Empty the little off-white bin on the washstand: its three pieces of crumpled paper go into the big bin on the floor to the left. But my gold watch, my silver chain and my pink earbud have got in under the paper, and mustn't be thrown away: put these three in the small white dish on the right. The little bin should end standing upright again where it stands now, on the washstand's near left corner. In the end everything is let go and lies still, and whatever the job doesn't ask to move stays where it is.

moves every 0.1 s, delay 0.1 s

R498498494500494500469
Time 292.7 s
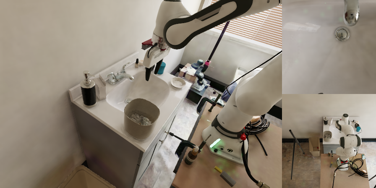C541 R524609414495600500555503583080e618493356

R497496489501488500469
R495493482501481499482
R494491477501476499500
R495488475501474499500
R497486475501473499500
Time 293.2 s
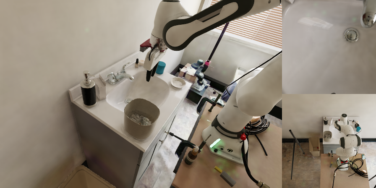C541 R521609409495600499540503591049e618493356

R498484475502472499500
R498483475502472499500
R498484475502472498500
R499485475502472498500
R499487476502471498500
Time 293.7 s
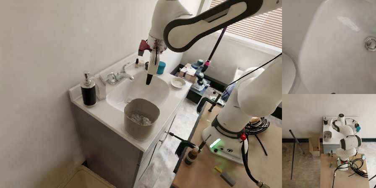C541 R518606400495600499508501600049e621493355

R498488477502471498500
R498489478502471498500
R498490478502472498500
R498491478502472498500
R498491478502472498500
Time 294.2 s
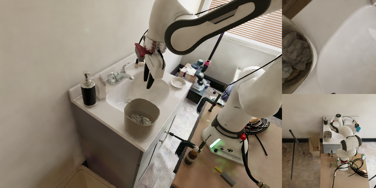C541 R516605390496600499474500597049e623493356

R497492478502471498500
R497492479502471498500
R496493479502471498500
R496493479502472498500
R495494479502472498500
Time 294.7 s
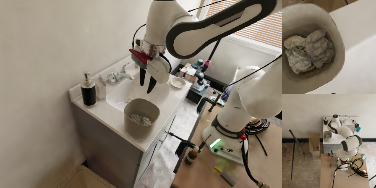C541 R513604381497600499443499582049e623493356

R495494479502472498500
R496495486501479498500
R496496488501482497500
R496496490501483497500
R496496491501484497500
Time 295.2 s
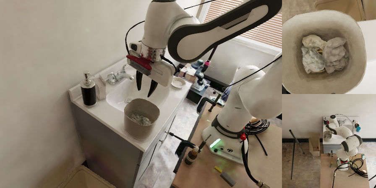C541 R512603373497600499423499564049e623493357

R496496492501486498500
R497497493502487498500
R497497493502487498500
R497496493502487498500
R496496493501488498500
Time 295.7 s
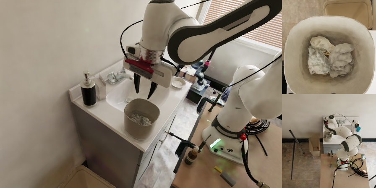C541 R511604370498600499414499551049e622493358

R497496496501491498500
R498496499501494498500
R499496501501496498500
R499496501501497498500
R500496501501498498500
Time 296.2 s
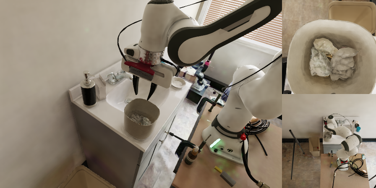C541 R510603368498600499411499545049e622493358

R500496501501498498500
R500496501501498498500
R499496501501498498500
R506501489
R512506476
R513507474
R516515471
R517521472
R513528480
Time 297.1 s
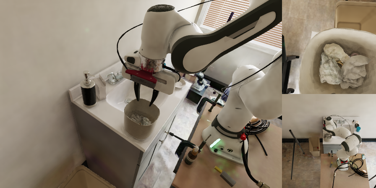C541 R513607361501600500409501541049e621493357

R508532487
R506534494499502502500
R505536497499502502500
R505535498499502502500
R505534498
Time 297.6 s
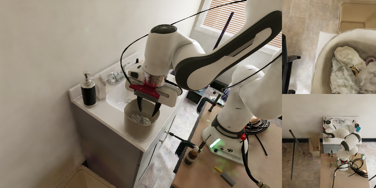C541 R517618357501600500409501541049e619493357

R503529498
R501525498
R500521498
R499519498
R499518499
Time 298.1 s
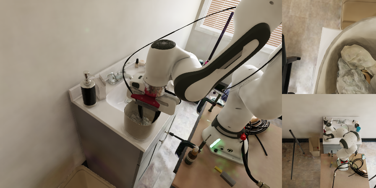C541 R519629357501600500409501541049e612493358

R498516499
R498514500
R499511500
R500512501
R501515501
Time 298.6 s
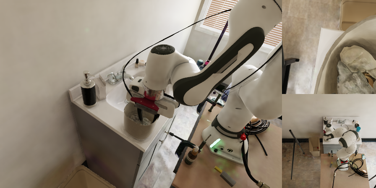C541 R518632356500600499409500541049e609493358

R501518501
R502519501
R503518501
R503518501
R504518502
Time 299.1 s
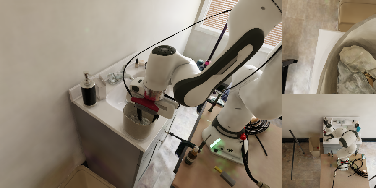C541 R518632356498600499409499542049e609493358

R504518502
R504518502
R504518502
R504518502
R504517502
R504517502501502498495
R504517502501502498495
R504517501501501498492
R505517501501501497492
R506517501501501497492
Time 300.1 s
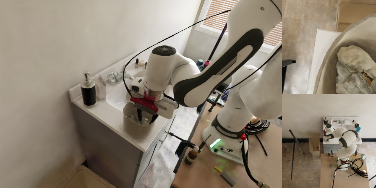C541 R517632356497600499409498542041e608493359

R507517500501501497492
R507517500501501497495
R507517500501501497495
R506501500500501497506
R506486500500501497500
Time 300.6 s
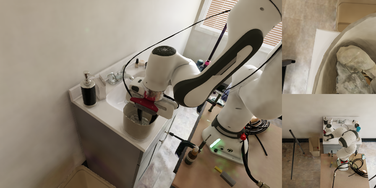C541 R517632356497600500409498542039e609493358

R504467500500501497500
R502449500500501497500
R497431499
R495419499
R496420498
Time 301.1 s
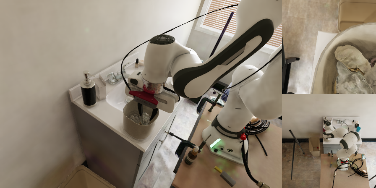C541 R516621357501600500410500543039e615493358

R497425497
R500448497
R502469497
R504486497
R504494497
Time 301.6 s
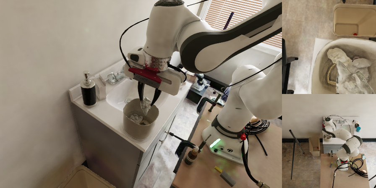C541 R514601357499600502410498543039e627494356

R504496497
R503496497
R503496497
R503496497
R490496489
R478497481
R471498477
R463501473
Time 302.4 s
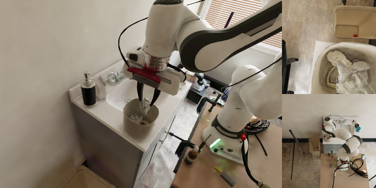C541 R512600355499600501409499542039e625494356

R457503471499502498500
R453504469499503499500
R459504474500503499500
R458504475500503499500
R456504476
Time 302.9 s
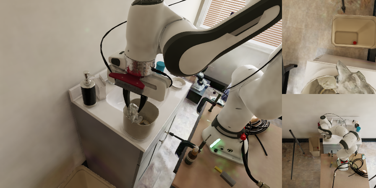C541 R500601345500600499409500542039e612493357

R452503475
R459502479
R458504478
R457504477502502500500
R454504475502503500500
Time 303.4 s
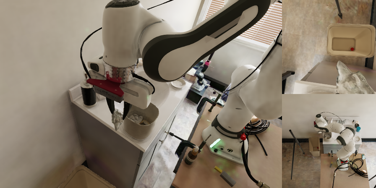C541 R487602337500600498409501542039e598495357

R460503479502502500500
R460507479502502499500
R459511479502502499500
R457514477502503499500
R463512480502503499500
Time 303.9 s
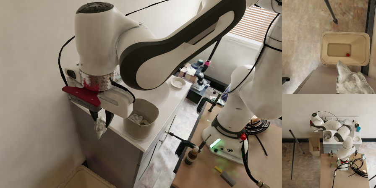C541 R474604329499600498410500543039e584498357

R464518481502503498500
R465523482502502499500
R463528481502502499500
R469525484502502499500
R471530486502502500500
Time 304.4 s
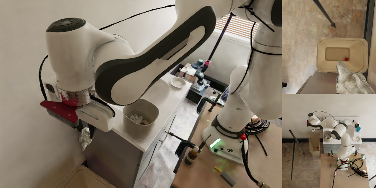C541 R463612322500600498410501544039e571505356

R473535488502503500500
R473540488502503501500
R475534490502503502500
R478538492502502502500
R480540495502502503500
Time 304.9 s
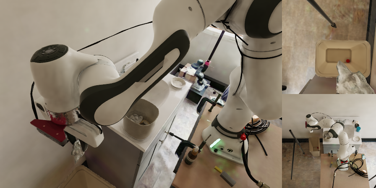C541 R457625317502600498411503545038e560513355

R482541496502502503500
R484538497502502503500
R486533498501502503500
R487527498501502503500
R488521499502502503500
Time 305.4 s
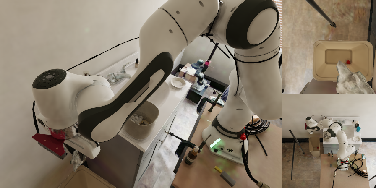C541 R455639316503600498411503545038e553520354

R488517499502502503500
R489513499502502503500
R489511499502502503500
R490511500502502503500
R490511500502502503500
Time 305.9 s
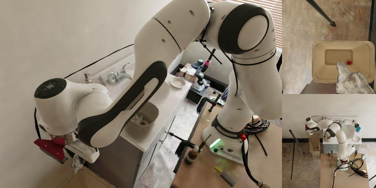C541 R454645316503600499411503545038e551523354

R490511500502502503500
R491509500502502504500
R491506500502501504525
R491503500501501503525
R492501500501501503515
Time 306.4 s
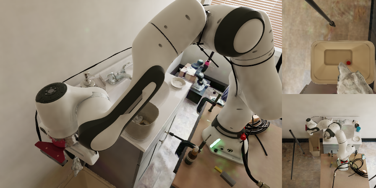C541 R454648316503600499411503546054e549525353

R492501500501501503500
R492501500501501503500
R493501500501501503500
R493501500501501503500
R493501500501501503500
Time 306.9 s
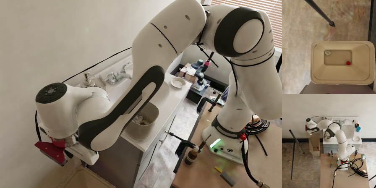C541 R454648316503600499411503546063e549525353

R493501500501501503500
R493501500502501503500
R494501501502502502500
R496501500
R496501500
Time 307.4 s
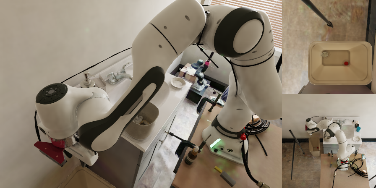C541 R453648316501600499411501546063e549525353

R497501500
R497501501
R497501501
R499483501
R501466502
R505444503
R511426505
R522417511501502499500
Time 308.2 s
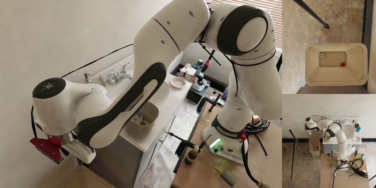C541 R450641316498600500412499547063e552522353

R530415516500502498500
R542424526499502497500
R552434534499501496500
R557452538499500496500
R558466538499500497500
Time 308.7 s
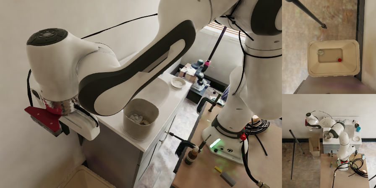C541 R456613322497600501413497550063e565509356

R558475536499499497500
R548485525499499497500
R546489525499498498500
R546492527
R549493532
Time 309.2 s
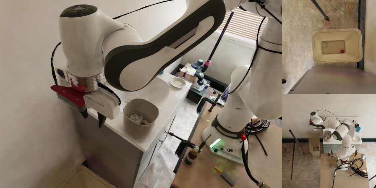C541 R469606333499600501414498551063e579500358

R540494526
R540494527
R540495528
R544496532498499501500
R536496525
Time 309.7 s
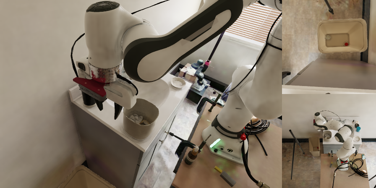C541 R480605343501600501414500550063e590496359

R537495527
R539495527
R543496531
R535496525
R536496526
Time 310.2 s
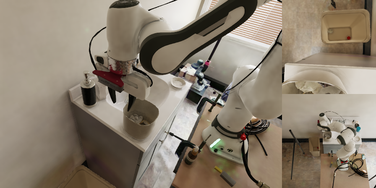C541 R491604354502600501414501551063e601494359

R536496525
R537496526498499502500
R534496524
R531496520
R527497516
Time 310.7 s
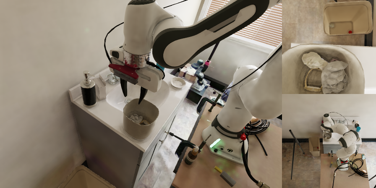C541 R501604363502600501414501551063e610493358

R523498513
R520498510
R517498509
R515498507
R514498507
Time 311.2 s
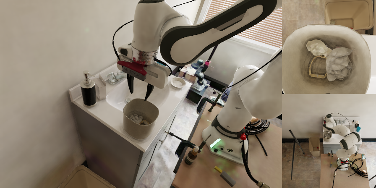C541 R506603368501600501414500551063e616493358

R514498507
R514499507
R512499505
R510499503
R508499501
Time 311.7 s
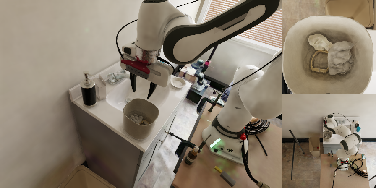C541 R509603370501600501414500551063e619493357

R506499500
R505498500
R503498500
R502499500
hold
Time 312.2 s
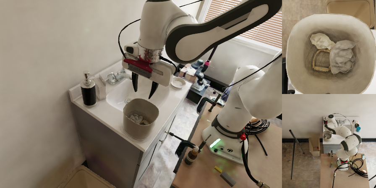C541 R510603370500600500414500551063e621493357

hold
hold
hold
hold
hold
hold
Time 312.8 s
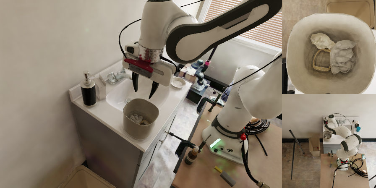C541 R511603371500600500414500550063e621493357

hold
hold
hold
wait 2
R498505485500499500500
R497510471500497500500
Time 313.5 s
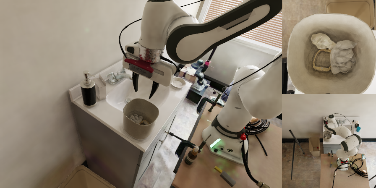C541 R511603370500600500413500550063e622493356

R497511468500497500500
R497519465500497499500
R496527465500498499500
R495535474
R495540482
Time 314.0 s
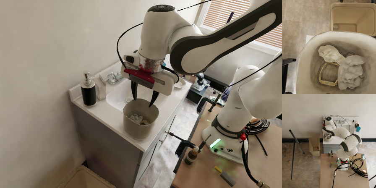C541 R510607360498600500410499544063e620493355

R493542492
R491542497
R489540499
R489539501
R490534502501502498500
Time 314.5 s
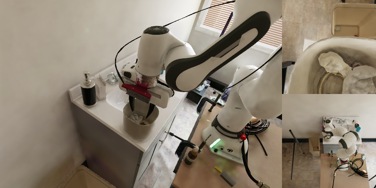C541 R509620357498600499410499544063e611493357

R492530503502502498500
R493527503502502498500
R494524502502502499500
R495523502
R496521502
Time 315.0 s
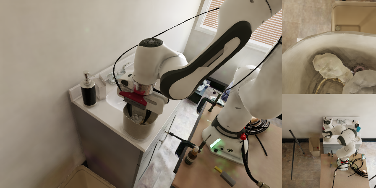C541 R508629358499600498410500545063e602494359

R496519502502501499500
R497514501502501499500
R497514501502501498500
R498514501502501498500
R498516501502502498500
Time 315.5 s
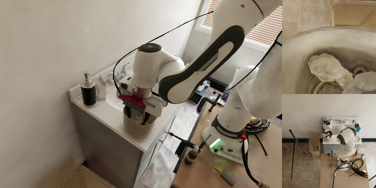C541 R507633358498600498410499544063e599494360

R497517501502502498500
R497515501502502498500
R498513501502501498500
R498510501
R497508501
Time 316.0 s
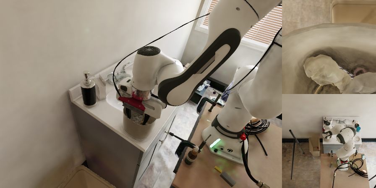C541 R507635358499600498410500544063e596495360

R497508501
R497507501
R497506501
R497506501
R497506501
R497506501502502499495
R497506501502502499495
R496506501502501499492
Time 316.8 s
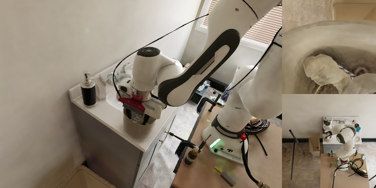C541 R507636358499600499411500545060e596495361

R497505501501501499492
R497504501501501499492
R497504500501501499492
R497504500501501499492
R497504500501501499495
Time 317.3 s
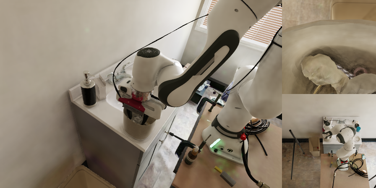C541 R507636358499600499411499545052e596495361

R497504500501501499506
R498489500
R498473500
R500454499
R503438498
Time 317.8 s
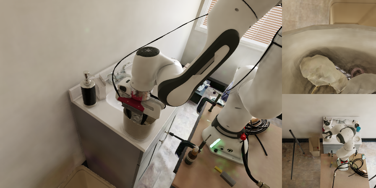C541 R506635359499600500411499545052e597495360

R507423496
R511415493
R513417491
R515423490
R514447490497498499500
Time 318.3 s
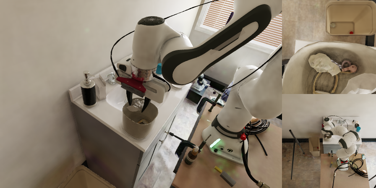C541 R505611359499600503412498547052e612493357

R512469491497498498500
R510486492496498498500
R508495492496497497500
R507497492496497497500
R507496491496497497500
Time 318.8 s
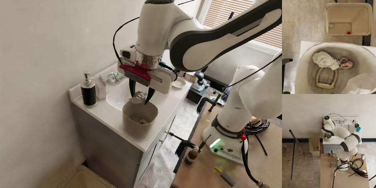C541 R507601359497600503412496547052e620493355

R507496491496497497500
R507496491496498497500
R495497482496495497500
R482498473496493497500
R477498470496492497500
R469500466497491497500
R464502465497490497500
R460502464497490497500
R468502472498492497500
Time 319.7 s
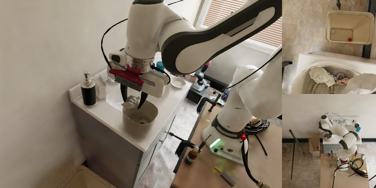C541 R499601350498600502409497541052e612493356

R466502473499491497500
R465502472499491498500
R461501468500490498500
R469501473500492498500
R467502472500492497500
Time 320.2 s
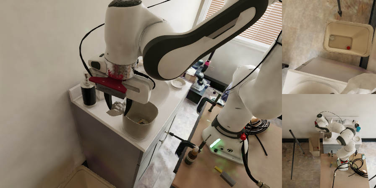C541 R486602341497600500405497532052e599494357

R466503471500492497500
R462504468500491497500
R471503473500493496500
R471508473500492496500
R469511473500492496500
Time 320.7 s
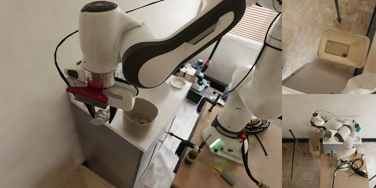C541 R474604333497600500403497524052e586498358

R466514471501490497500
R473512475501492496500
R474518476501491496500
R475524477501490496500
R473529476501488497500
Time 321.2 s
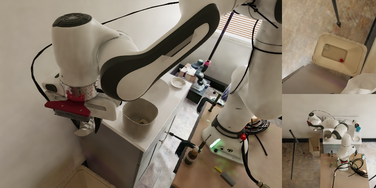C541 R463609325497600500401497515052e573504358

R479523480500489497500
R481528482500489497500
R482532484500488498500
R481538484500487499500
R484532485500489499500
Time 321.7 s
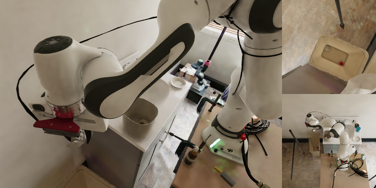C541 R457620320499600500400499505052e562511357

R487535487500490499500
R489537489500490500500
R490538491500489500500
R491534492500490500500
R492530493500491500500
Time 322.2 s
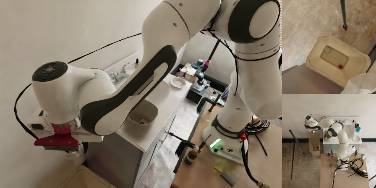C541 R454635318500600500400500496052e555518357

R493524494500492500500
R494519495501493501500
R494515496501493501500
R495512496501494501500
R496510496501494500500
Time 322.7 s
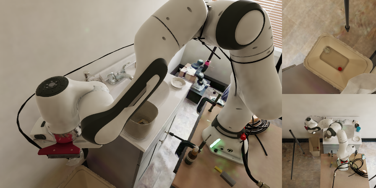C541 R453643317500600499400500491052e550523357

R496510496501495500500
R496510496501495500500
R495510497501495501500
R496508497501495501500
R496505497501496501525
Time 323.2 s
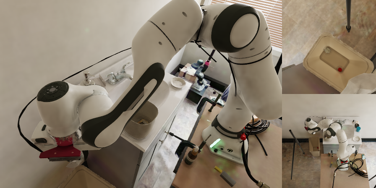C541 R453647316500600499401500489052e549525357

R497502497501496500525
R497500497501496500515
R497499497501496500500
R498500497501496500500
R498500497501497500500
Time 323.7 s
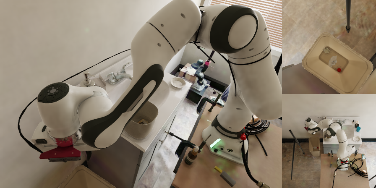C541 R452648316500600499401500488076e548526357

R498500497501497500500
R498500497501497500500
R498500497501497500500
R498501497501497500500
R499501497501497500500
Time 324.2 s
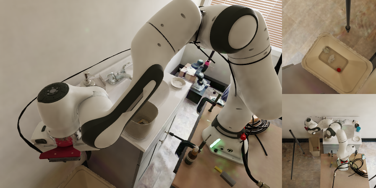C541 R452648316500600499401500487076e548526357

R500501498
hold
hold
hold
R501481501500495500495
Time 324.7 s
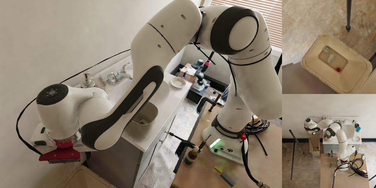C541 R452648316500600500401500486076e549525356

R504462501500492499495
R508439503500488499492
R516421506501486498492
R526412513500484498492
R527434513500489497492
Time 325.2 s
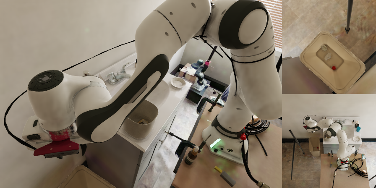C541 R450634316497600500404498473065e552521357

R535439519500488497492
R546449529500486496492
R555449538500483496492
R559458543500485496492
R560467544500487497492
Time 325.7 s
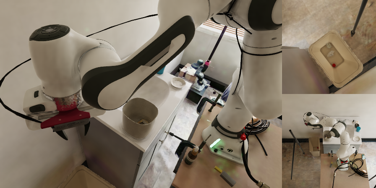C541 R456612323497600500410498456050e565509360

R560477541501489497492
R551486530501492497494
R550491529500493498500
R549494530500493498500
R550496534499492499500
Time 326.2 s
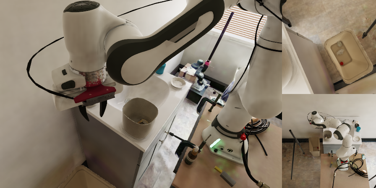C541 R469605336499600501417500445041e580500361

R543496530500494500500
R542496531500494500500
R543497532500494501500
R542497532499494501500
R539498530499495501500
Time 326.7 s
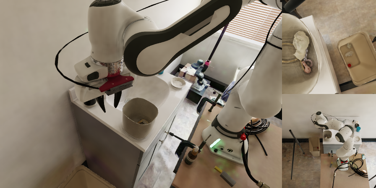C541 R481604347501600501422501437041e591496360

R536498526499495501500
R531498521499496502500
R528499516499497502500
R524499513500498501500
R522499511500498501500
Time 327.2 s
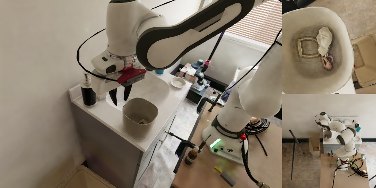C541 R489603356501600501427501432041e600494358

R519499510
R518500509
R517500509499499501500
R517500509
R515500507
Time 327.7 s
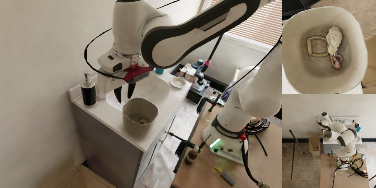C541 R492603359501600501429502430041e603493357

R513500505
R512501503
R510501501
R509501501
R507500501
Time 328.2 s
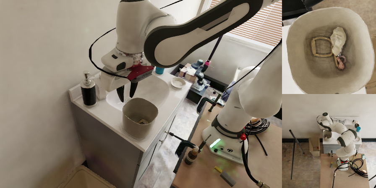C541 R494603360501600501429501430041e605493357

R506500500
R505500500
R505500500
R505501500
R518504493
R530508485499499501500
R535509482
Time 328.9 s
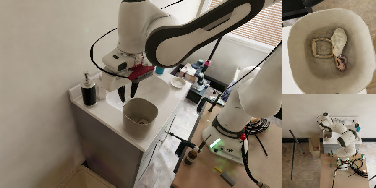C541 R496603360501600500429501430041e607493356

R541513478
R544515477500498501500
R541516479
R531523486
R519529492
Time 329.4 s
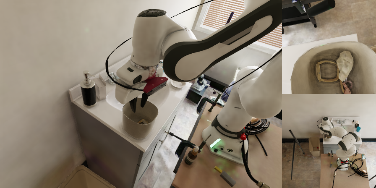C541 R508608352501600500431501428041e615493353

R512536494
R508540493
R506541490
R504541489
R502536490
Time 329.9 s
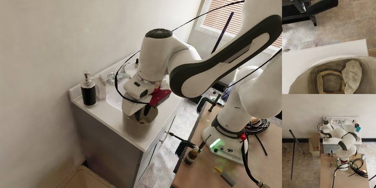C541 R511620351499600500432499427041e613493353

R501532493
R500528495
R500526497
R500524498
R500522499
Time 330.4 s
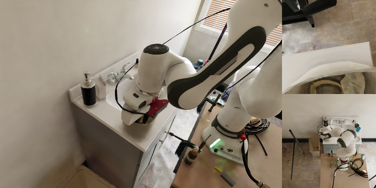C541 R512630349499600499432499427041e605493355

R500519499
R501514500
R501513500
R501512500
R501513500
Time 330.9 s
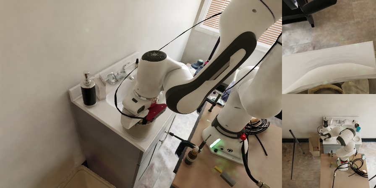C541 R511634348500600499432499427041e600494357

R501514499
R501512499
R501510499
R501507500
R501505500
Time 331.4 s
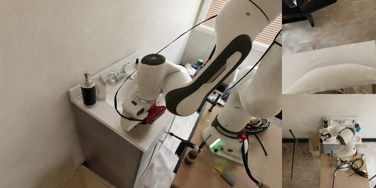C541 R511637348500600499432499427041e598494357

R501505500
R501505500
R501505500
R501505500
R501506500
R501508499
R502508499501501500495
R502507498500501500495
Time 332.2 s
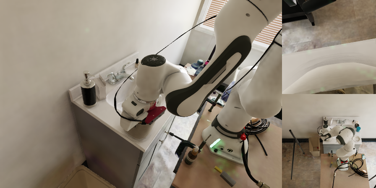C541 R511637349499600500431500427040e598494358

R502507498500501499492
R502507498499501499492
R502507498499501499492
R502507498499501499492
R502507498499501499492
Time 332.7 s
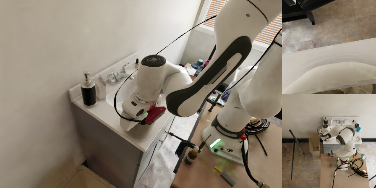C541 R511637349499600501431500427026e598494358

R502507498499501499492
R502507498499501499492
R502507498499501499492
R502507498499501499495
R502507498499501499495
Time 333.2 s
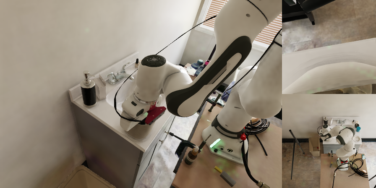C541 R511637349499600501431500427021e598494357

R502491499499501499506
R502475499
R502455501
R502438503
R503422505
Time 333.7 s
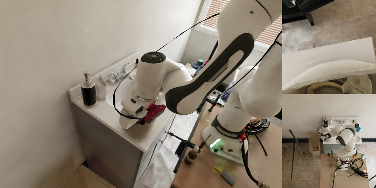C541 R510633349499600500430500429021e601494356

R504413506
R506414506
R507419504
R509444499498497499500
R509466495497497498500
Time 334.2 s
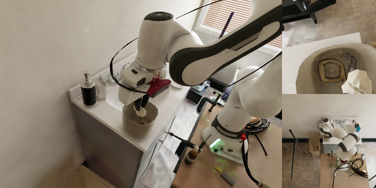C541 R508606354498600503429501429021e618493351

R509485492496497498500
R508493491496498497500
R507495492496498497500
R507495492496498497500
R507495492496498497500
R507495492496498497500
R494496484496498497500
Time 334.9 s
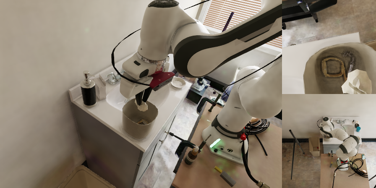C541 R509601354498600504430501429021e622494350

R480496477496497498500
R473498476497498499500
R466502473497498498500
R460505471
R455505470
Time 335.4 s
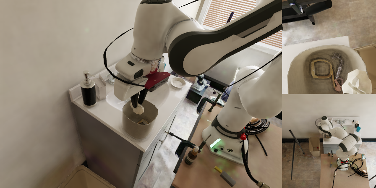C541 R504600348498600500432499426020e617493352

R463505477
R461505477
R459505477
R455505474502501500500
R463504478
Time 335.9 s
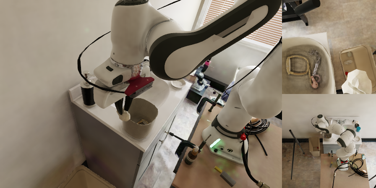C541 R491601340499600499433499426019e603494355

R462506477
R460507476501500499500
R455507473
R464507478
R463511477
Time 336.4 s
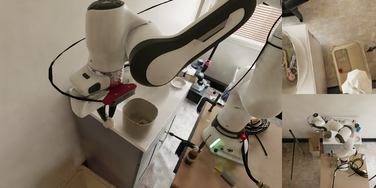C541 R478602332499600499434499425019e589497358

R462516477
R459518475
R466516479
R467522480501500499500
R468527481
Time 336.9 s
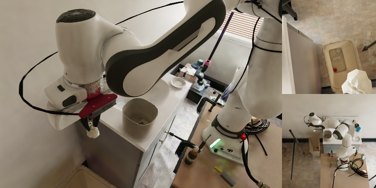C541 R467607325499600499434499425019e575503360

R466532480501500499506
R472527483
R474532485
R476536488
R476542488
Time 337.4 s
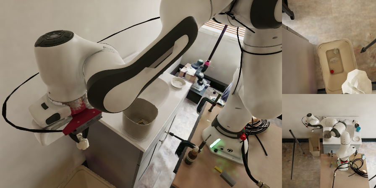C541 R459618319501600499436500423018e564510361

R479534489
R481538490501501503500
R482539492501500503500
R484540493501500503500
R486537493501501503500
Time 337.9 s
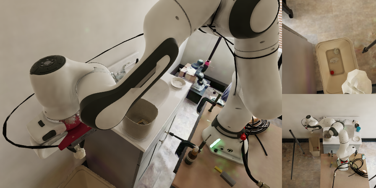C541 R456631318503600500436501423018e555518360

R487532493500501503500
R488527493500501503500
R489521494501501503500
R489518495501501504500
R490515495501501504500
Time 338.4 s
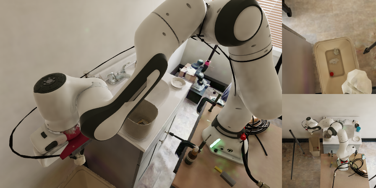C541 R454642317503600499437501422018e550523360

R491513495501501504500
R491512495501501503500
R491512495501501503500
R491512495501502503500
R491510495501502503528
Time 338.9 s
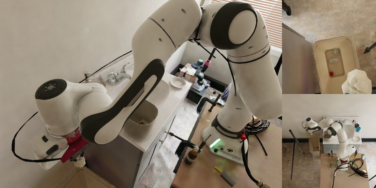C541 R454646317503600499437502422018e549525360

R491507496501502504528
R491504496501501504516
R492503496501501504500
R493502496501501503500
R493502496501501503500
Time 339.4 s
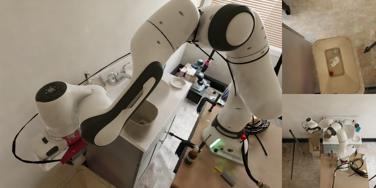C541 R453647317503600500437501422044e548526359

R493502496501501503500
R493503496501501503500
R494503496501501503500
R495503496
R495503497
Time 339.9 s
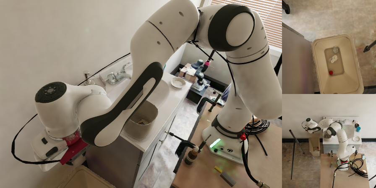C541 R453647316502600500437501422044e548526359

R495502497
R495502498
R495502498
R495502497
R497484498500501502495
R499466499500500502495
R503443501500500502492
R510425503500499501492
R521416511500499500492
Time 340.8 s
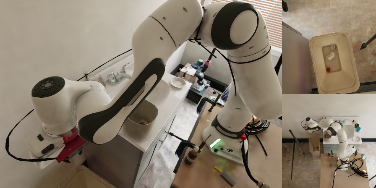C541 R451640316499600500437500422036e550523359

R530415518500498499492
R543425529500497498492
R553436537500496498493
R557455541500496498500
R557469541501497498500
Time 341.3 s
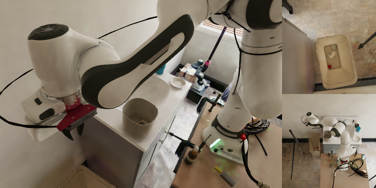C541 R456612322498600499438498422023e565510361

R556479540501497498500
R546488529501498498500
R545492528
R544494529500498499500
R546495533
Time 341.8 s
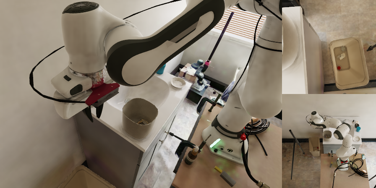C541 R470605335500600500439500421022e580500362

R538495528
R538495529500498502500
R538496530500497502500
R538497530500497502500
R535497529500498503500
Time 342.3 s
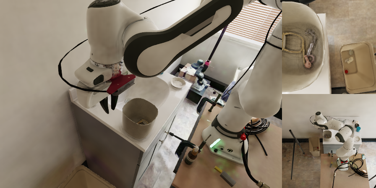C541 R481604345502600500440502420022e591496360

R530498525500499503500
R526498520499499503500
R523499517499499503500
R519499514
R516499512
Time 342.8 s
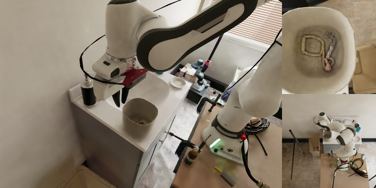C541 R490603353502600500441501419022e600494357

R514499510
R513499509
R513500509
R513500510
R510500508
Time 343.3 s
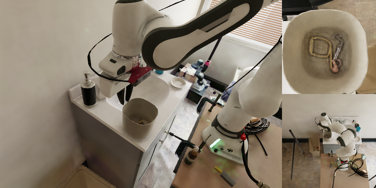C541 R493603356502600500441501419022e603494356

R508500505
R506500503
R505500502
R505500502
R504500502
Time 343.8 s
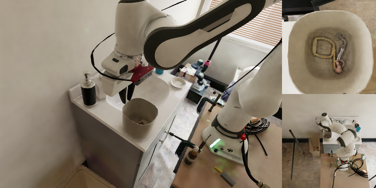C541 R494603357501600500441501419022e605493356

R504500502
R504500501
R503500501
R503500501
R503500501
R503500501
R517503502
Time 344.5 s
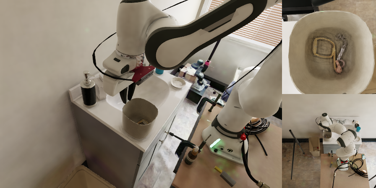C541 R495603357501600500441500419022e606493355

R531507503500501501500
R534507503
R541508504501502501500
R544508504501503501500
R547509504501503501500
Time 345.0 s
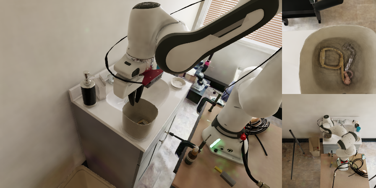C541 R504606358501600499440500420022e613493352

R537517503
R526525501
R516531499
R509536498
R506537498
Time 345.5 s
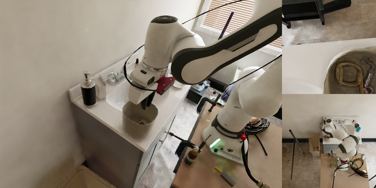C541 R516613360500600501438501422022e621494349

R504538498
R503536497
R501534496
R499529496
R498526496
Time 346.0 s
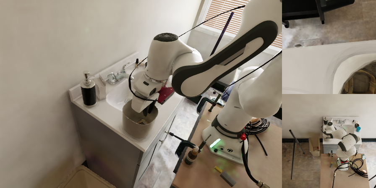C541 R518625361499600500437500422022e616493351

R497524497
R497523498
R497522498
R497521499
R497519499
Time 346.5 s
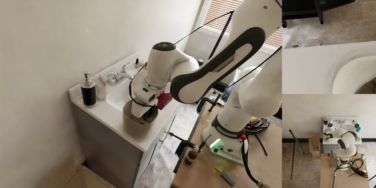C541 R519632361499600499438499422022e610493354

R497514499
R497513499
R497513499
R497514499
R498514499
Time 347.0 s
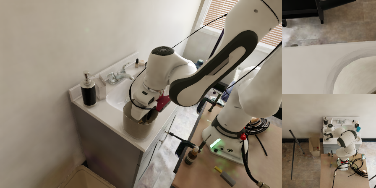C541 R519635361499600499439499421022e606493355

R498512499
R498510498
R497507498
R498507498
R498507498
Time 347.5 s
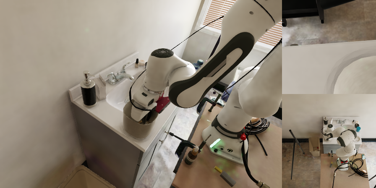C541 R519637361499600499439499421022e604493356

R498507498
R498507498
R498507498
R498507497
R498508497
R498509496
R498509496499501499495
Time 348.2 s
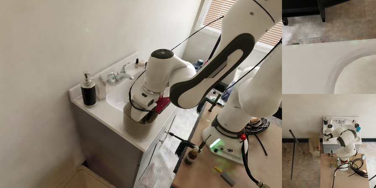C541 R519637361499600501439500421022e604493356

R498509496499501499495
R499509496499501499492
R499509496499501499492
R499509496499500499494
R499509496499500498495
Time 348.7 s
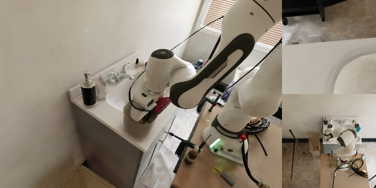C541 R518637362498600501438500422011e604493356

R500509496499500498495
R500509496499500498495
R500509496499500498495
R500509496499500498495
R500509496499500498495
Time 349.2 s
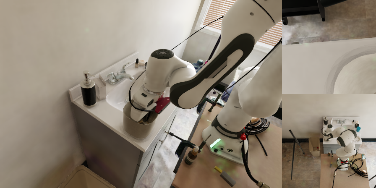C541 R518637362498600501438500421006e605493356

R500509496499500498495
R499493496499500498506
R499476495
R499457495
R499438495
R499421494
R500411493
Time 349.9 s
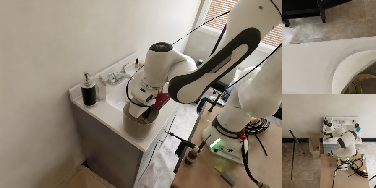C541 R517629362500600502437501422006e610493354

R502430492
R504434491497498500500
R505438490497498500500
R505453490496498499500
R504467490496498499500
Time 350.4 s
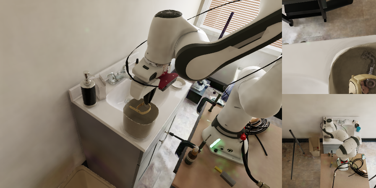C541 R516607362499600504436502423006e626494348

R505481489496497499500
R505489489495497498500
R505491489495497498500
R505491490495498498500
R504491490496498498500
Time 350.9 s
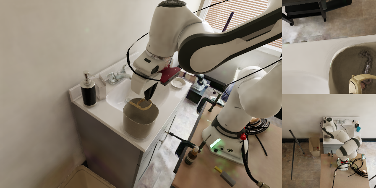C541 R516602363498600504436502423006e629495347

R504491489496498498500
R504491489496498498500
R506492504496498498500
R508493519496499498500
R509493525496500498500
R512495534497500498500
R514496540498500498500
R516497543498500498500
R514497533
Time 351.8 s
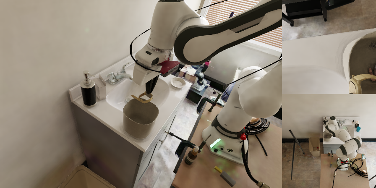C541 R518602374498600501434500425006e628495349

R515498533
R516499534499499499500
R518500540499500499500
R514499532
R515500533
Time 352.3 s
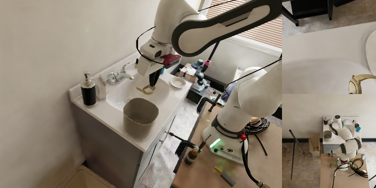C541 R523603388499600501431500427006e628495350

R516502534499499500500
R518504539499499500500
R514503532
R515504533499499500500
R516505534500500500500
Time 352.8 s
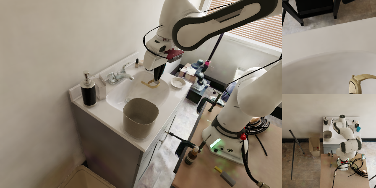C541 R529605401500600500430500429006e628494351

R519507538
R516506530
R518507531499499501500
R519507532
R523508537499500501500
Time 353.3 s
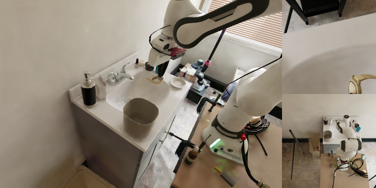C541 R535607414500600501428501431006e627494353

R519507529
R520508530
R522509530500499500500
R526510534
R521508528
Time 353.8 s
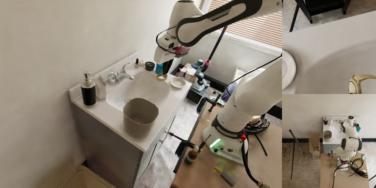C541 R544610425500600501426500433006e626494355

R522509529499499500500
R523509530
R526510535499500500500
R521508529
R521508531
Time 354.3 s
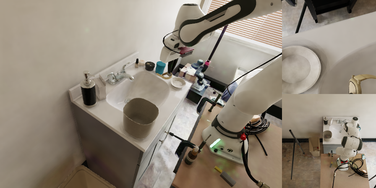C541 R553614436500600500424500435006e624493358

R521507533500499500500
R521507535
R520507533500499500500
R517506529
R514504525499499499500
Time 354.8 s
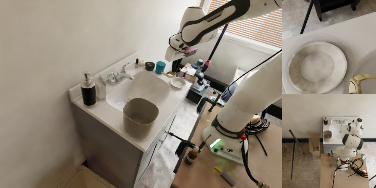C541 R562618446499600501423500436006e621493362

R511503522
R509502519
R507501516
R506501514
R506500514
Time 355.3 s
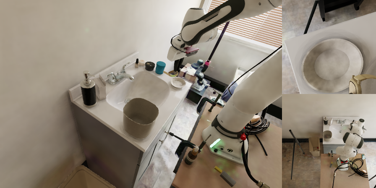C541 R566620452500600500422500437006e619493365

R506500513
R506500513500499500500
R504499511
R503498509
R501498507
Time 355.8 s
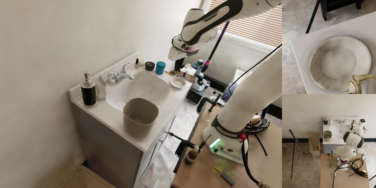C541 R568621454500600501422500438006e618493367

R500497506
R500497505
R500497505
R500497505
R500497505
R500497505
R500498504
R500499502
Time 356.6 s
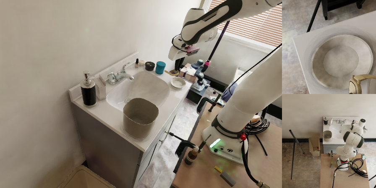C541 R568621456500600501422501437006e618493367

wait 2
R499499498
R499499498
R499499498
R506507490
R513516481
R518523475
R519525474
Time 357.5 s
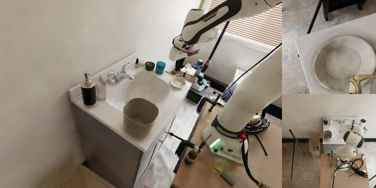C541 R570623455501600500423500437006e618493368

R517522477
R514517481
R511513486
R508511490
R506509493
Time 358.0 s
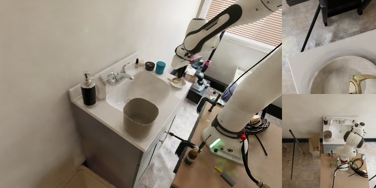C541 R574630448501600498423500437006e618493368

R506509494
R505508496
R505509497
R504510497
R503510498
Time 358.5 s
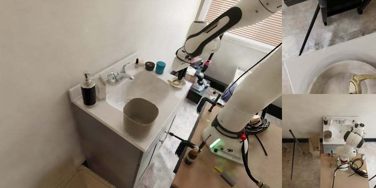C541 R575633447500600499423500437006e618493368

R503508497
R503506497
R503505497
R503505497
R503505497
R503505497
R503505497
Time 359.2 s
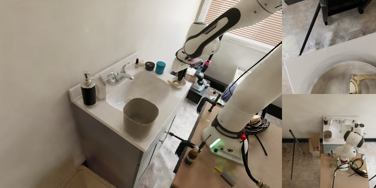C541 R575634447500600499423500437006e617493369

R503504497
R502503497
R502502498
R502501499
R502500499
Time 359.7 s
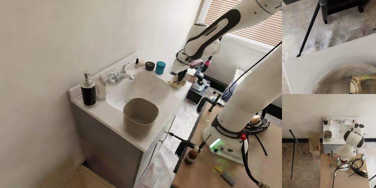C541 R575635447500600500423500437006e617493369

R502500499500499500523
R502500499500499500523
R501500500500500500514
hold
R500498501
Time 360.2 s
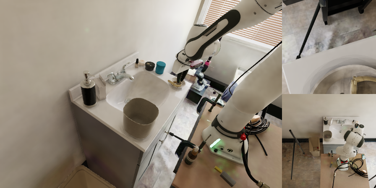C541 R576636446500600500423500436028e617493369

R500497501
R500497501
R497478500
R495459498
R482446487496506501510
R470438474491512501510
R462445465488516501505
R457456461486518502500
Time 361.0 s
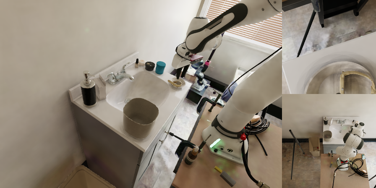C541 R572626444500600496420497439037e621493364

R459469462487517502500
R460475463486518501500
R460477463485518500500
R462477465485517500500
R460476465485517500500
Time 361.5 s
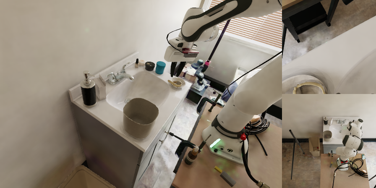C541 R559618432495598482411487457037e624493361

R459476464485518500500
R460478465485517500500
R459478464485517500500
R459479463484517499500
R460480464484516499500
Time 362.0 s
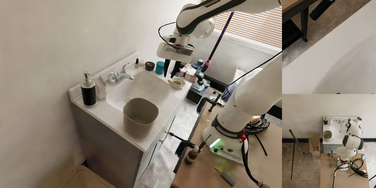C541 R547613421488594470405480477037e623493361

R459480463484516498500
R459481461483516498500
R460482462484515498500
R460483460483515498500
R459483459483515497500
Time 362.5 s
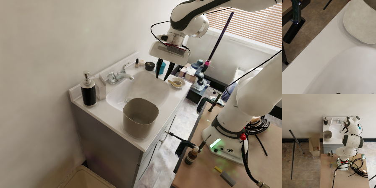C541 R534609410480588458402478499037e621493363

R461483460483514497500
R460484459482514497500
R460485457482514497500
R462486458482513497500
R462487457482512496500
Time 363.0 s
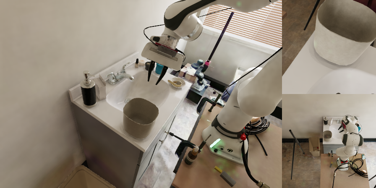C541 R522608398473580447404481520037e617493364

R461488456481512496500
R462489457482511496500
R461490456481511495500
R463491457482511495500
R465491460483510495500
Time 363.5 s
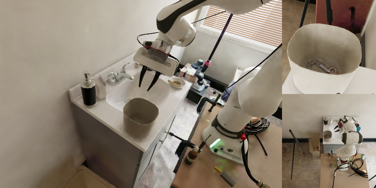C541 R511608385466571438408489538037e612493366

R470491467486508496500
R473491472488506497500
R476490476490505498500
R478489478491505498500
R480489479491504498500
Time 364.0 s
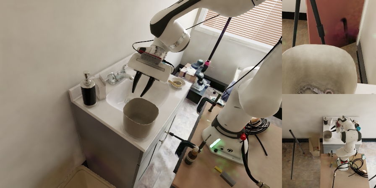C541 R504609376463564432412498547037e607494368

R481489481492503498500
R482489482493503499500
R482489482493503499500
R482489482493503499500
R483489483494502499500
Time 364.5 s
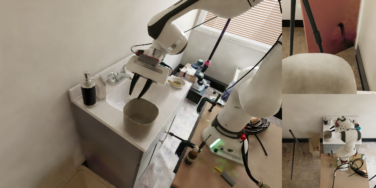C541 R501610373461560430414502550037e604494368

R485489486495501499500
R487488488496501499500
R488487489496501499500
R488487489496501500500
R488487489496500500500
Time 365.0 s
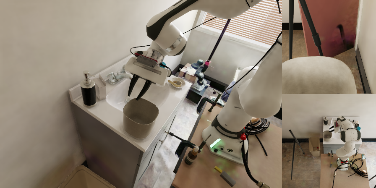C541 R500610372461559430414504551037e603494368

R489487489497500500500
R489488489497500500500
R489488489497500500500
R486498484497500500500
R484506479497500500500
R482513477497500500500
R484511479
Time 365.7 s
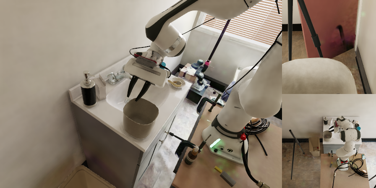C541 R499611370460559430415505552037e602494369

R484510481
R484505483
R483502484
R483500484
R484499485
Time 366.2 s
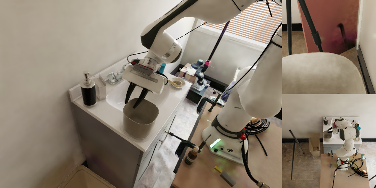C541 R498618366461559429415506552037e597495370

R484498485
R484498485
R484498485
R485496486
R486494488
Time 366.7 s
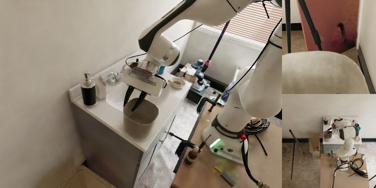C541 R497620364461559429415506552037e594496370

R487492490
R487491491
R489492492
R493495494
R496497496
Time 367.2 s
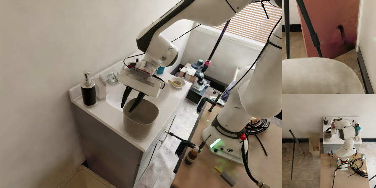C541 R494619362461558429414505551037e593496370

R497498497
R498498498
R499498498
R500498499
R500498499
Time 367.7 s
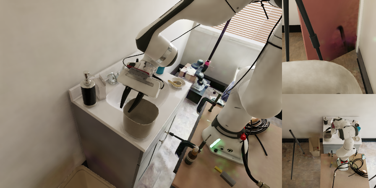C541 R493619361460558429414505552037e593496370

R500498499
R500498499499500500462
R500498499499500500462
R500499499499500500477
R500499499499500500495
R501499499499500500494
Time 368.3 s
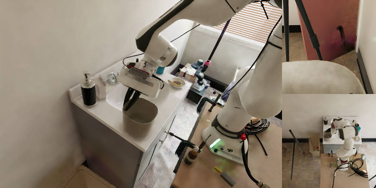C541 R493619361460558429414505552006e593496370

R501499499499500500494
R503483505501500499494
R506468512
R512465525504501497494
R520465537506503495494
R526469544506504494494
R524476535505504494494
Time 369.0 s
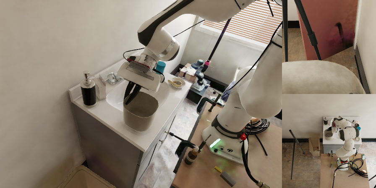C541 R494614368461562432415503552006e597495369

R526481534505504494494
R529484534505503493494
R531484538506503492494
R528485531504503493494
R528484533504504493494
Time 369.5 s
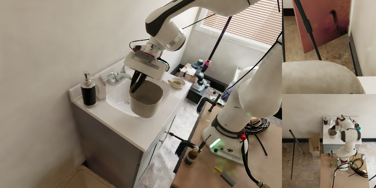C541 R499610382461569439417502555006e604494368

R528483534505504493494
R531483538506504492494
R526484531504503493494
R527484532504504493494
R529485533504504492494
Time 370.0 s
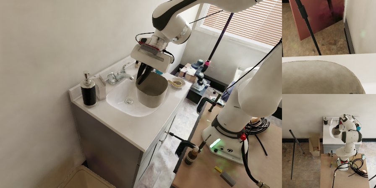C541 R506607396463576447419502559006e609493368

R533485538505504491494
R528485530504503493494
R530485531504503493494
R532486532504504492494
R535487536505504491494
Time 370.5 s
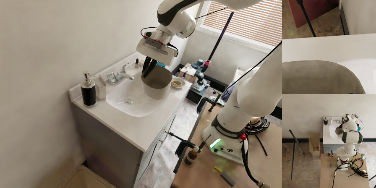C541 R513606409466582454421502561006e611493367

R530488529503504492494
R532488529504504492494
R534489531504504492494
R538490535505504491494
R533490528504504492494
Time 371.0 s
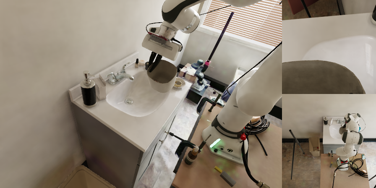C541 R521605421470587462423502564006e613493367

R534491528504504492494
R536492529504505492494
R540493533505505491494
R534492527504505492494
R535493528504505492494
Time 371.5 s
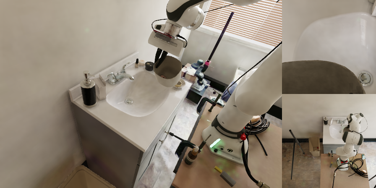C541 R531605433475592469425502566006e614493368

R537495529505505491494
R541497534506505490494
R535497528505505492494
R535498529505505492494
R536500532505505492494
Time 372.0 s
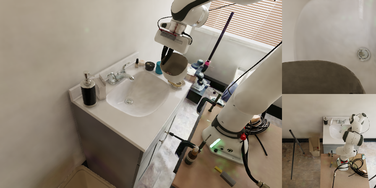C541 R541605443480595476427502569006e614493368

R540502536507506491494
R533501531506506492494
R535503532506506492494
R536504533506506491494
R540505537507506490494
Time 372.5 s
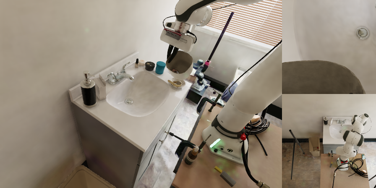C541 R551606453485597482430502571006e614493369

R534504531506505492494
R535504532506505492494
R536504533506505492494
R538504534507505491494
R536504531506505492494
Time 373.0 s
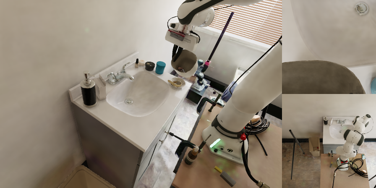C541 R562609463492599489432503573006e613494372

R532503527505505493494
R527502523505505494494
R524501520504505494494
R522500517504504495494
R519499515504504495494
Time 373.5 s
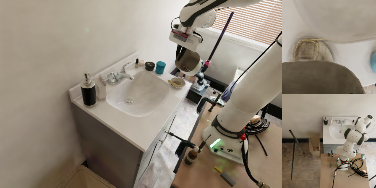C541 R570611471496600493434503575006e612494375

R518499514503504495494
R518498513503504495494
R518498513503504495494
R518499513503504496494
R516498511503504496494
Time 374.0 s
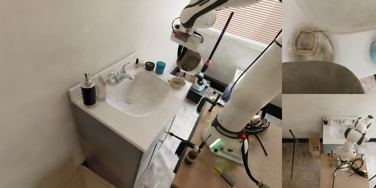C541 R573612474499600495434503575006e611494376

R514498508503504496494
R512497507502503497494
R511497506502503497494
R510497505502503497494
R510497505502503497494
R510497505502503497494
R510497505502503497494
R510497505502503497494
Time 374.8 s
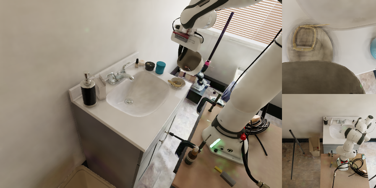C541 R574612475500600496435503576006e611495376

R509497505502503498494
R507497503
R504497501
R502498500
R501498499
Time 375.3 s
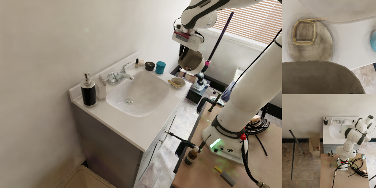C541 R576612476502600498437503577006e611495376

R501498499
R500503499504500495494
R498509500509500490494
R495516498513500485494
R491522494515500483494
R489525491516500483494
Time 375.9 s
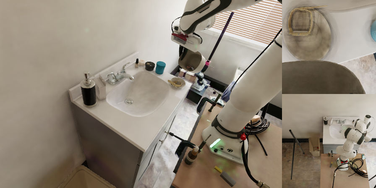C541 R577613478513599507437503578006e610495376

R489525489515500484494
R490523488515500485494
R492522488515500485494
R492518489514500487494
R493515489512500488494
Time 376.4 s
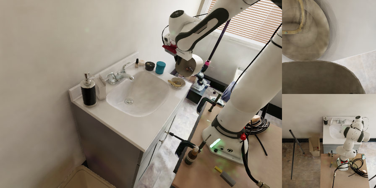C541 R574621476535590527437501578006e605495378

R494511490511501488494
R497507490510501487494
R498504490509502487494
R499502491509502488494
R500500494508502490494
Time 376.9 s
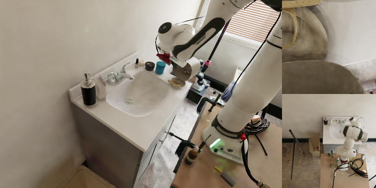C541 R570626473545580538437499577006e600497381

R501498496507501491494
R502496498506501491494
R502495498505501492494
R501495498505501492494
R501496497505501492494
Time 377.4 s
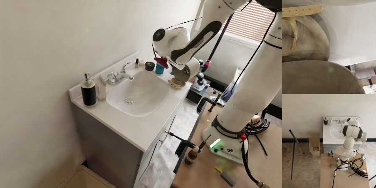C541 R569627472551574544437498578006e597498382

R501496497505501492494
R501496497505501492494
R501496497506501492494
R501496497506501491494
R501496497506501491494
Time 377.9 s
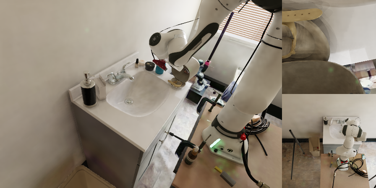C541 R569627471555569547437498577006e594499382

R500496497505501492494
R500496498505501492494
R501495498506501492494
R501495498506501492494
R501495497506501492494
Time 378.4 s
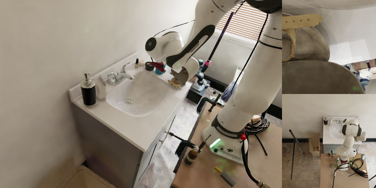C541 R568627471559563550437497577006e591500383

R501495497506501491494
R501495497506501491494
R501495497506501491494
R501495497506501492494
R500495497506501491494
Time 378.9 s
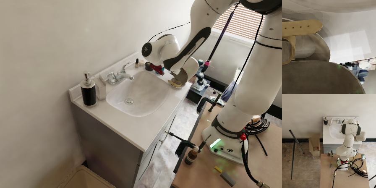C541 R567627470563556553437497577006e587501384

R500494497507501491494
R500495497508501490494
R500495497508501489494
R500494497508501489494
R500493497508501489494
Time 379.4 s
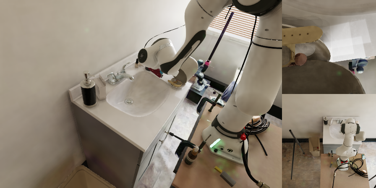C541 R566627469567548557437497578006e583503385

R502487499508501490494
R504482501507501491494
R505474501505500493494
R505468501504500494494
R505463499501500498494
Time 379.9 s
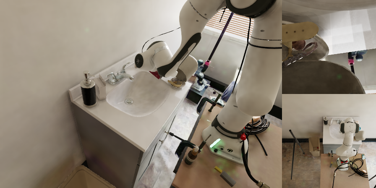C541 R566625469570539559437496577006e580505386

R506457498498500500494
R508458498491500506494
R513461497485500511494
R517467496480501517494
R520472495478500520494
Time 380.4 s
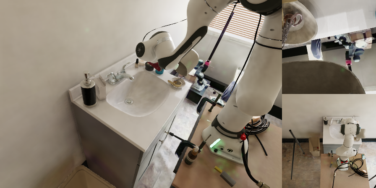C541 R564614472567546558437495577006e588501382

R520475493478500521494
R518478491478499521494
R516486491477498521494
R515493492477498521494
R514500494478497522494
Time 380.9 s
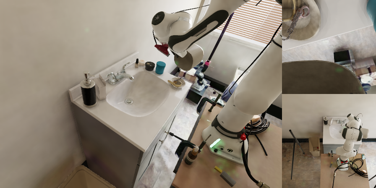C541 R568606475552574542439498579006e604495374

R513503495478497522494
R512505496479497522494
R511504496479497522494
R507502495485497516494
R504500497487497515494
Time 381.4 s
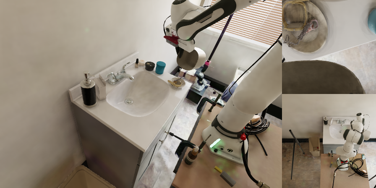C541 R573608476530593521440501580006e611494372

R501500497487497515494
R500500498487497516494
R503499501486497516494
R504500503486497516494
R502501502489497513494
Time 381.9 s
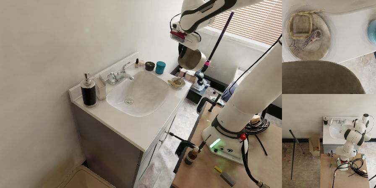C541 R575608476513599508439502579006e613494373

R500501500492497508494
R498501497494497504494
R496501495495498502494
R496500494495498501494
R497500494495498501494
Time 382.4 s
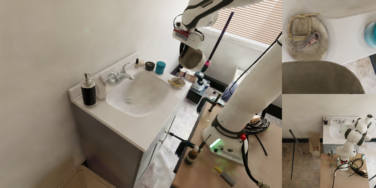C541 R576608478505600503439501579006e613494375

R497499493496498501494
R496499493496498502494
R496499493496498502494
R496499493496498502494
R485497483493497504494
R474496472490496507494
R470494470490495508494
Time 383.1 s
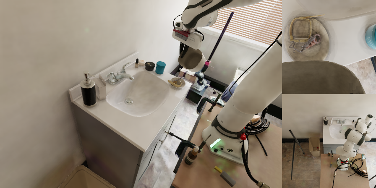C541 R575609477504600501438502579006e613494375

R466492466490495509494
R465490463490495510494
R463489459490495511494
R471489465492495509494
R471489463491495509494
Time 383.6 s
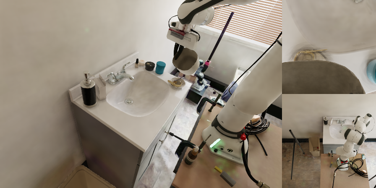C541 R563608467495599490435504576006e613494374

R470490460491495509494
R467490456490495510494
R473491462492496509494
R473492459491496509494
R473492457491495509494
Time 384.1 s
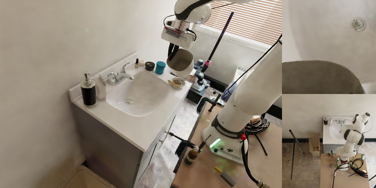C541 R552606458487597481432505573006e613494373

R470492452490495510494
R475493459492496508494
R475493458492496508494
R475492456492496508494
R472492452491495509494
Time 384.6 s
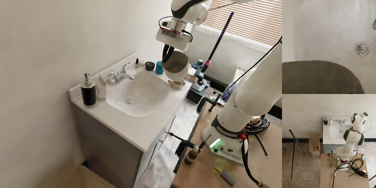C541 R541605446480594473429505570006e613494372

R478492458493496508494
R478493457492495508494
R478493455492496508494
R475494450491495509494
R480494457492496508494
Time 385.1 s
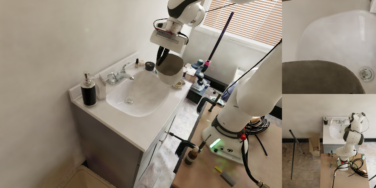C541 R531604435475590465426506567006e613494371

R481495455492496508494
R481495454492496508494
R478496450491495508494
R483496457492496507494
R483497455492496507494
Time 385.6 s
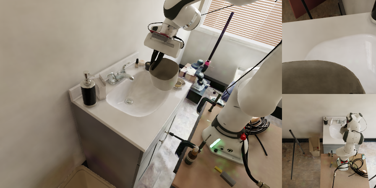C541 R522604421470585456423506564006e613493370

R483498454491496507494
R481499450491496508494
R486499457492496507494
R486500457492496507494
R485502456492496507494
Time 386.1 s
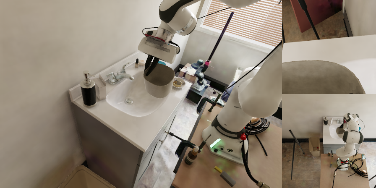C541 R514604408467579448421506560006e612493369

R482503452491496507494
R486504460493497506494
R486506459493497506494
R485507458492497506494
R483509454492497507494
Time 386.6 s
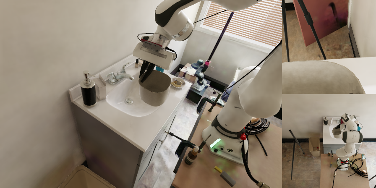C541 R508605394464571440418506557006e610493369

R486509462493497505494
R486510461493497505494
R486511461493497506494
R484511456492497506494
R488510463494497505494
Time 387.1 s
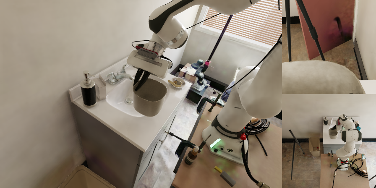C541 R502607380462563432415506553006e605494370

R488511462494497505494
R488510463493498505494
R488509464493498505494
R491509467494498505494
R495507477496498504494
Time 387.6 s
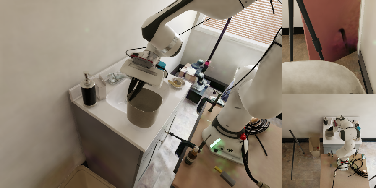C541 R496611367462556427414506550006e599495370

R498509485497499503494
R500511491497500502494
R500512493498500502494
R500512493498500502494
R500509494
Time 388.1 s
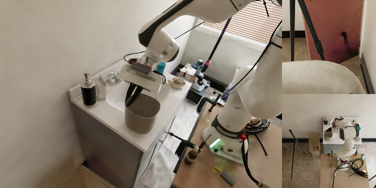C541 R495614363462554425413506549006e595496370

R500508494
R500507495
R499506495
R499507496
R499507496
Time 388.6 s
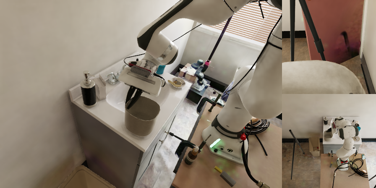C541 R495618362462553425413506549006e593496371

R499506496
R499503496
R499503496
R499503496
R499503496
R499503496
R499503496
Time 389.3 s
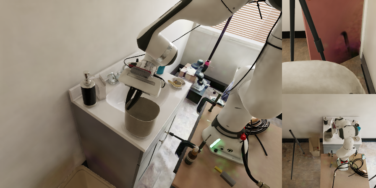C541 R495618362461553425413506549006e592497371

R500503497
R501503497
R502503497
R502503497
R502503497
R502503498
R502503498
R502503498
R502503498
R502503498500499500526
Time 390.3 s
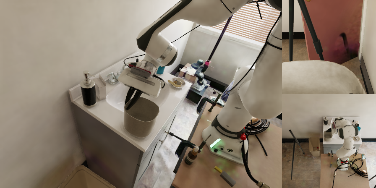C541 R494618362460552425413505549006e591497371

R502503498500499500526
R502503498500499500519
hold
R500497500
R499496501
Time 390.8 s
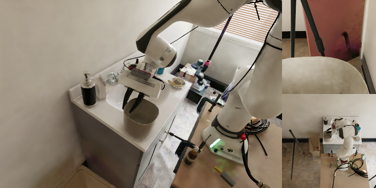C541 R495620361462553424412505548031e590497371

R499495501
R501482505
R503468509
R510453521499501500540
R518441532499501499540
R525439542499501499534
R529441546499501498515
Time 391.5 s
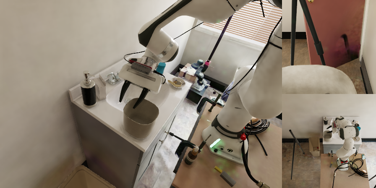C541 R495612366461552424412503547069e595496371

R525457533499501498505
R519472518499501497500
R513485506499500496500
R511492500499500496500
R511494500499500496500
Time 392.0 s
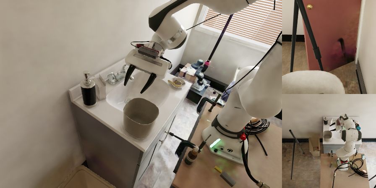C541 R500601376459551424413502549079e604494370

R510494500500500496500
R510494500500500496500
R510494500500500496500
R510494500500500496500
R510494500500500496500
R509493500499500496500
R507493500
R505495501
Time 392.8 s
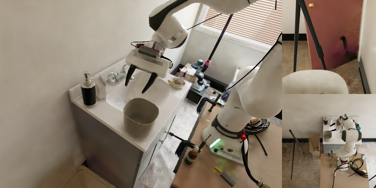C541 R501600375461552424412505548079e605494370

R504497501
R504499501
R504499501
R504499501
R504498502
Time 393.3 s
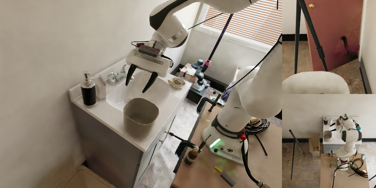C541 R501600375461552424413505548079e606494370

done
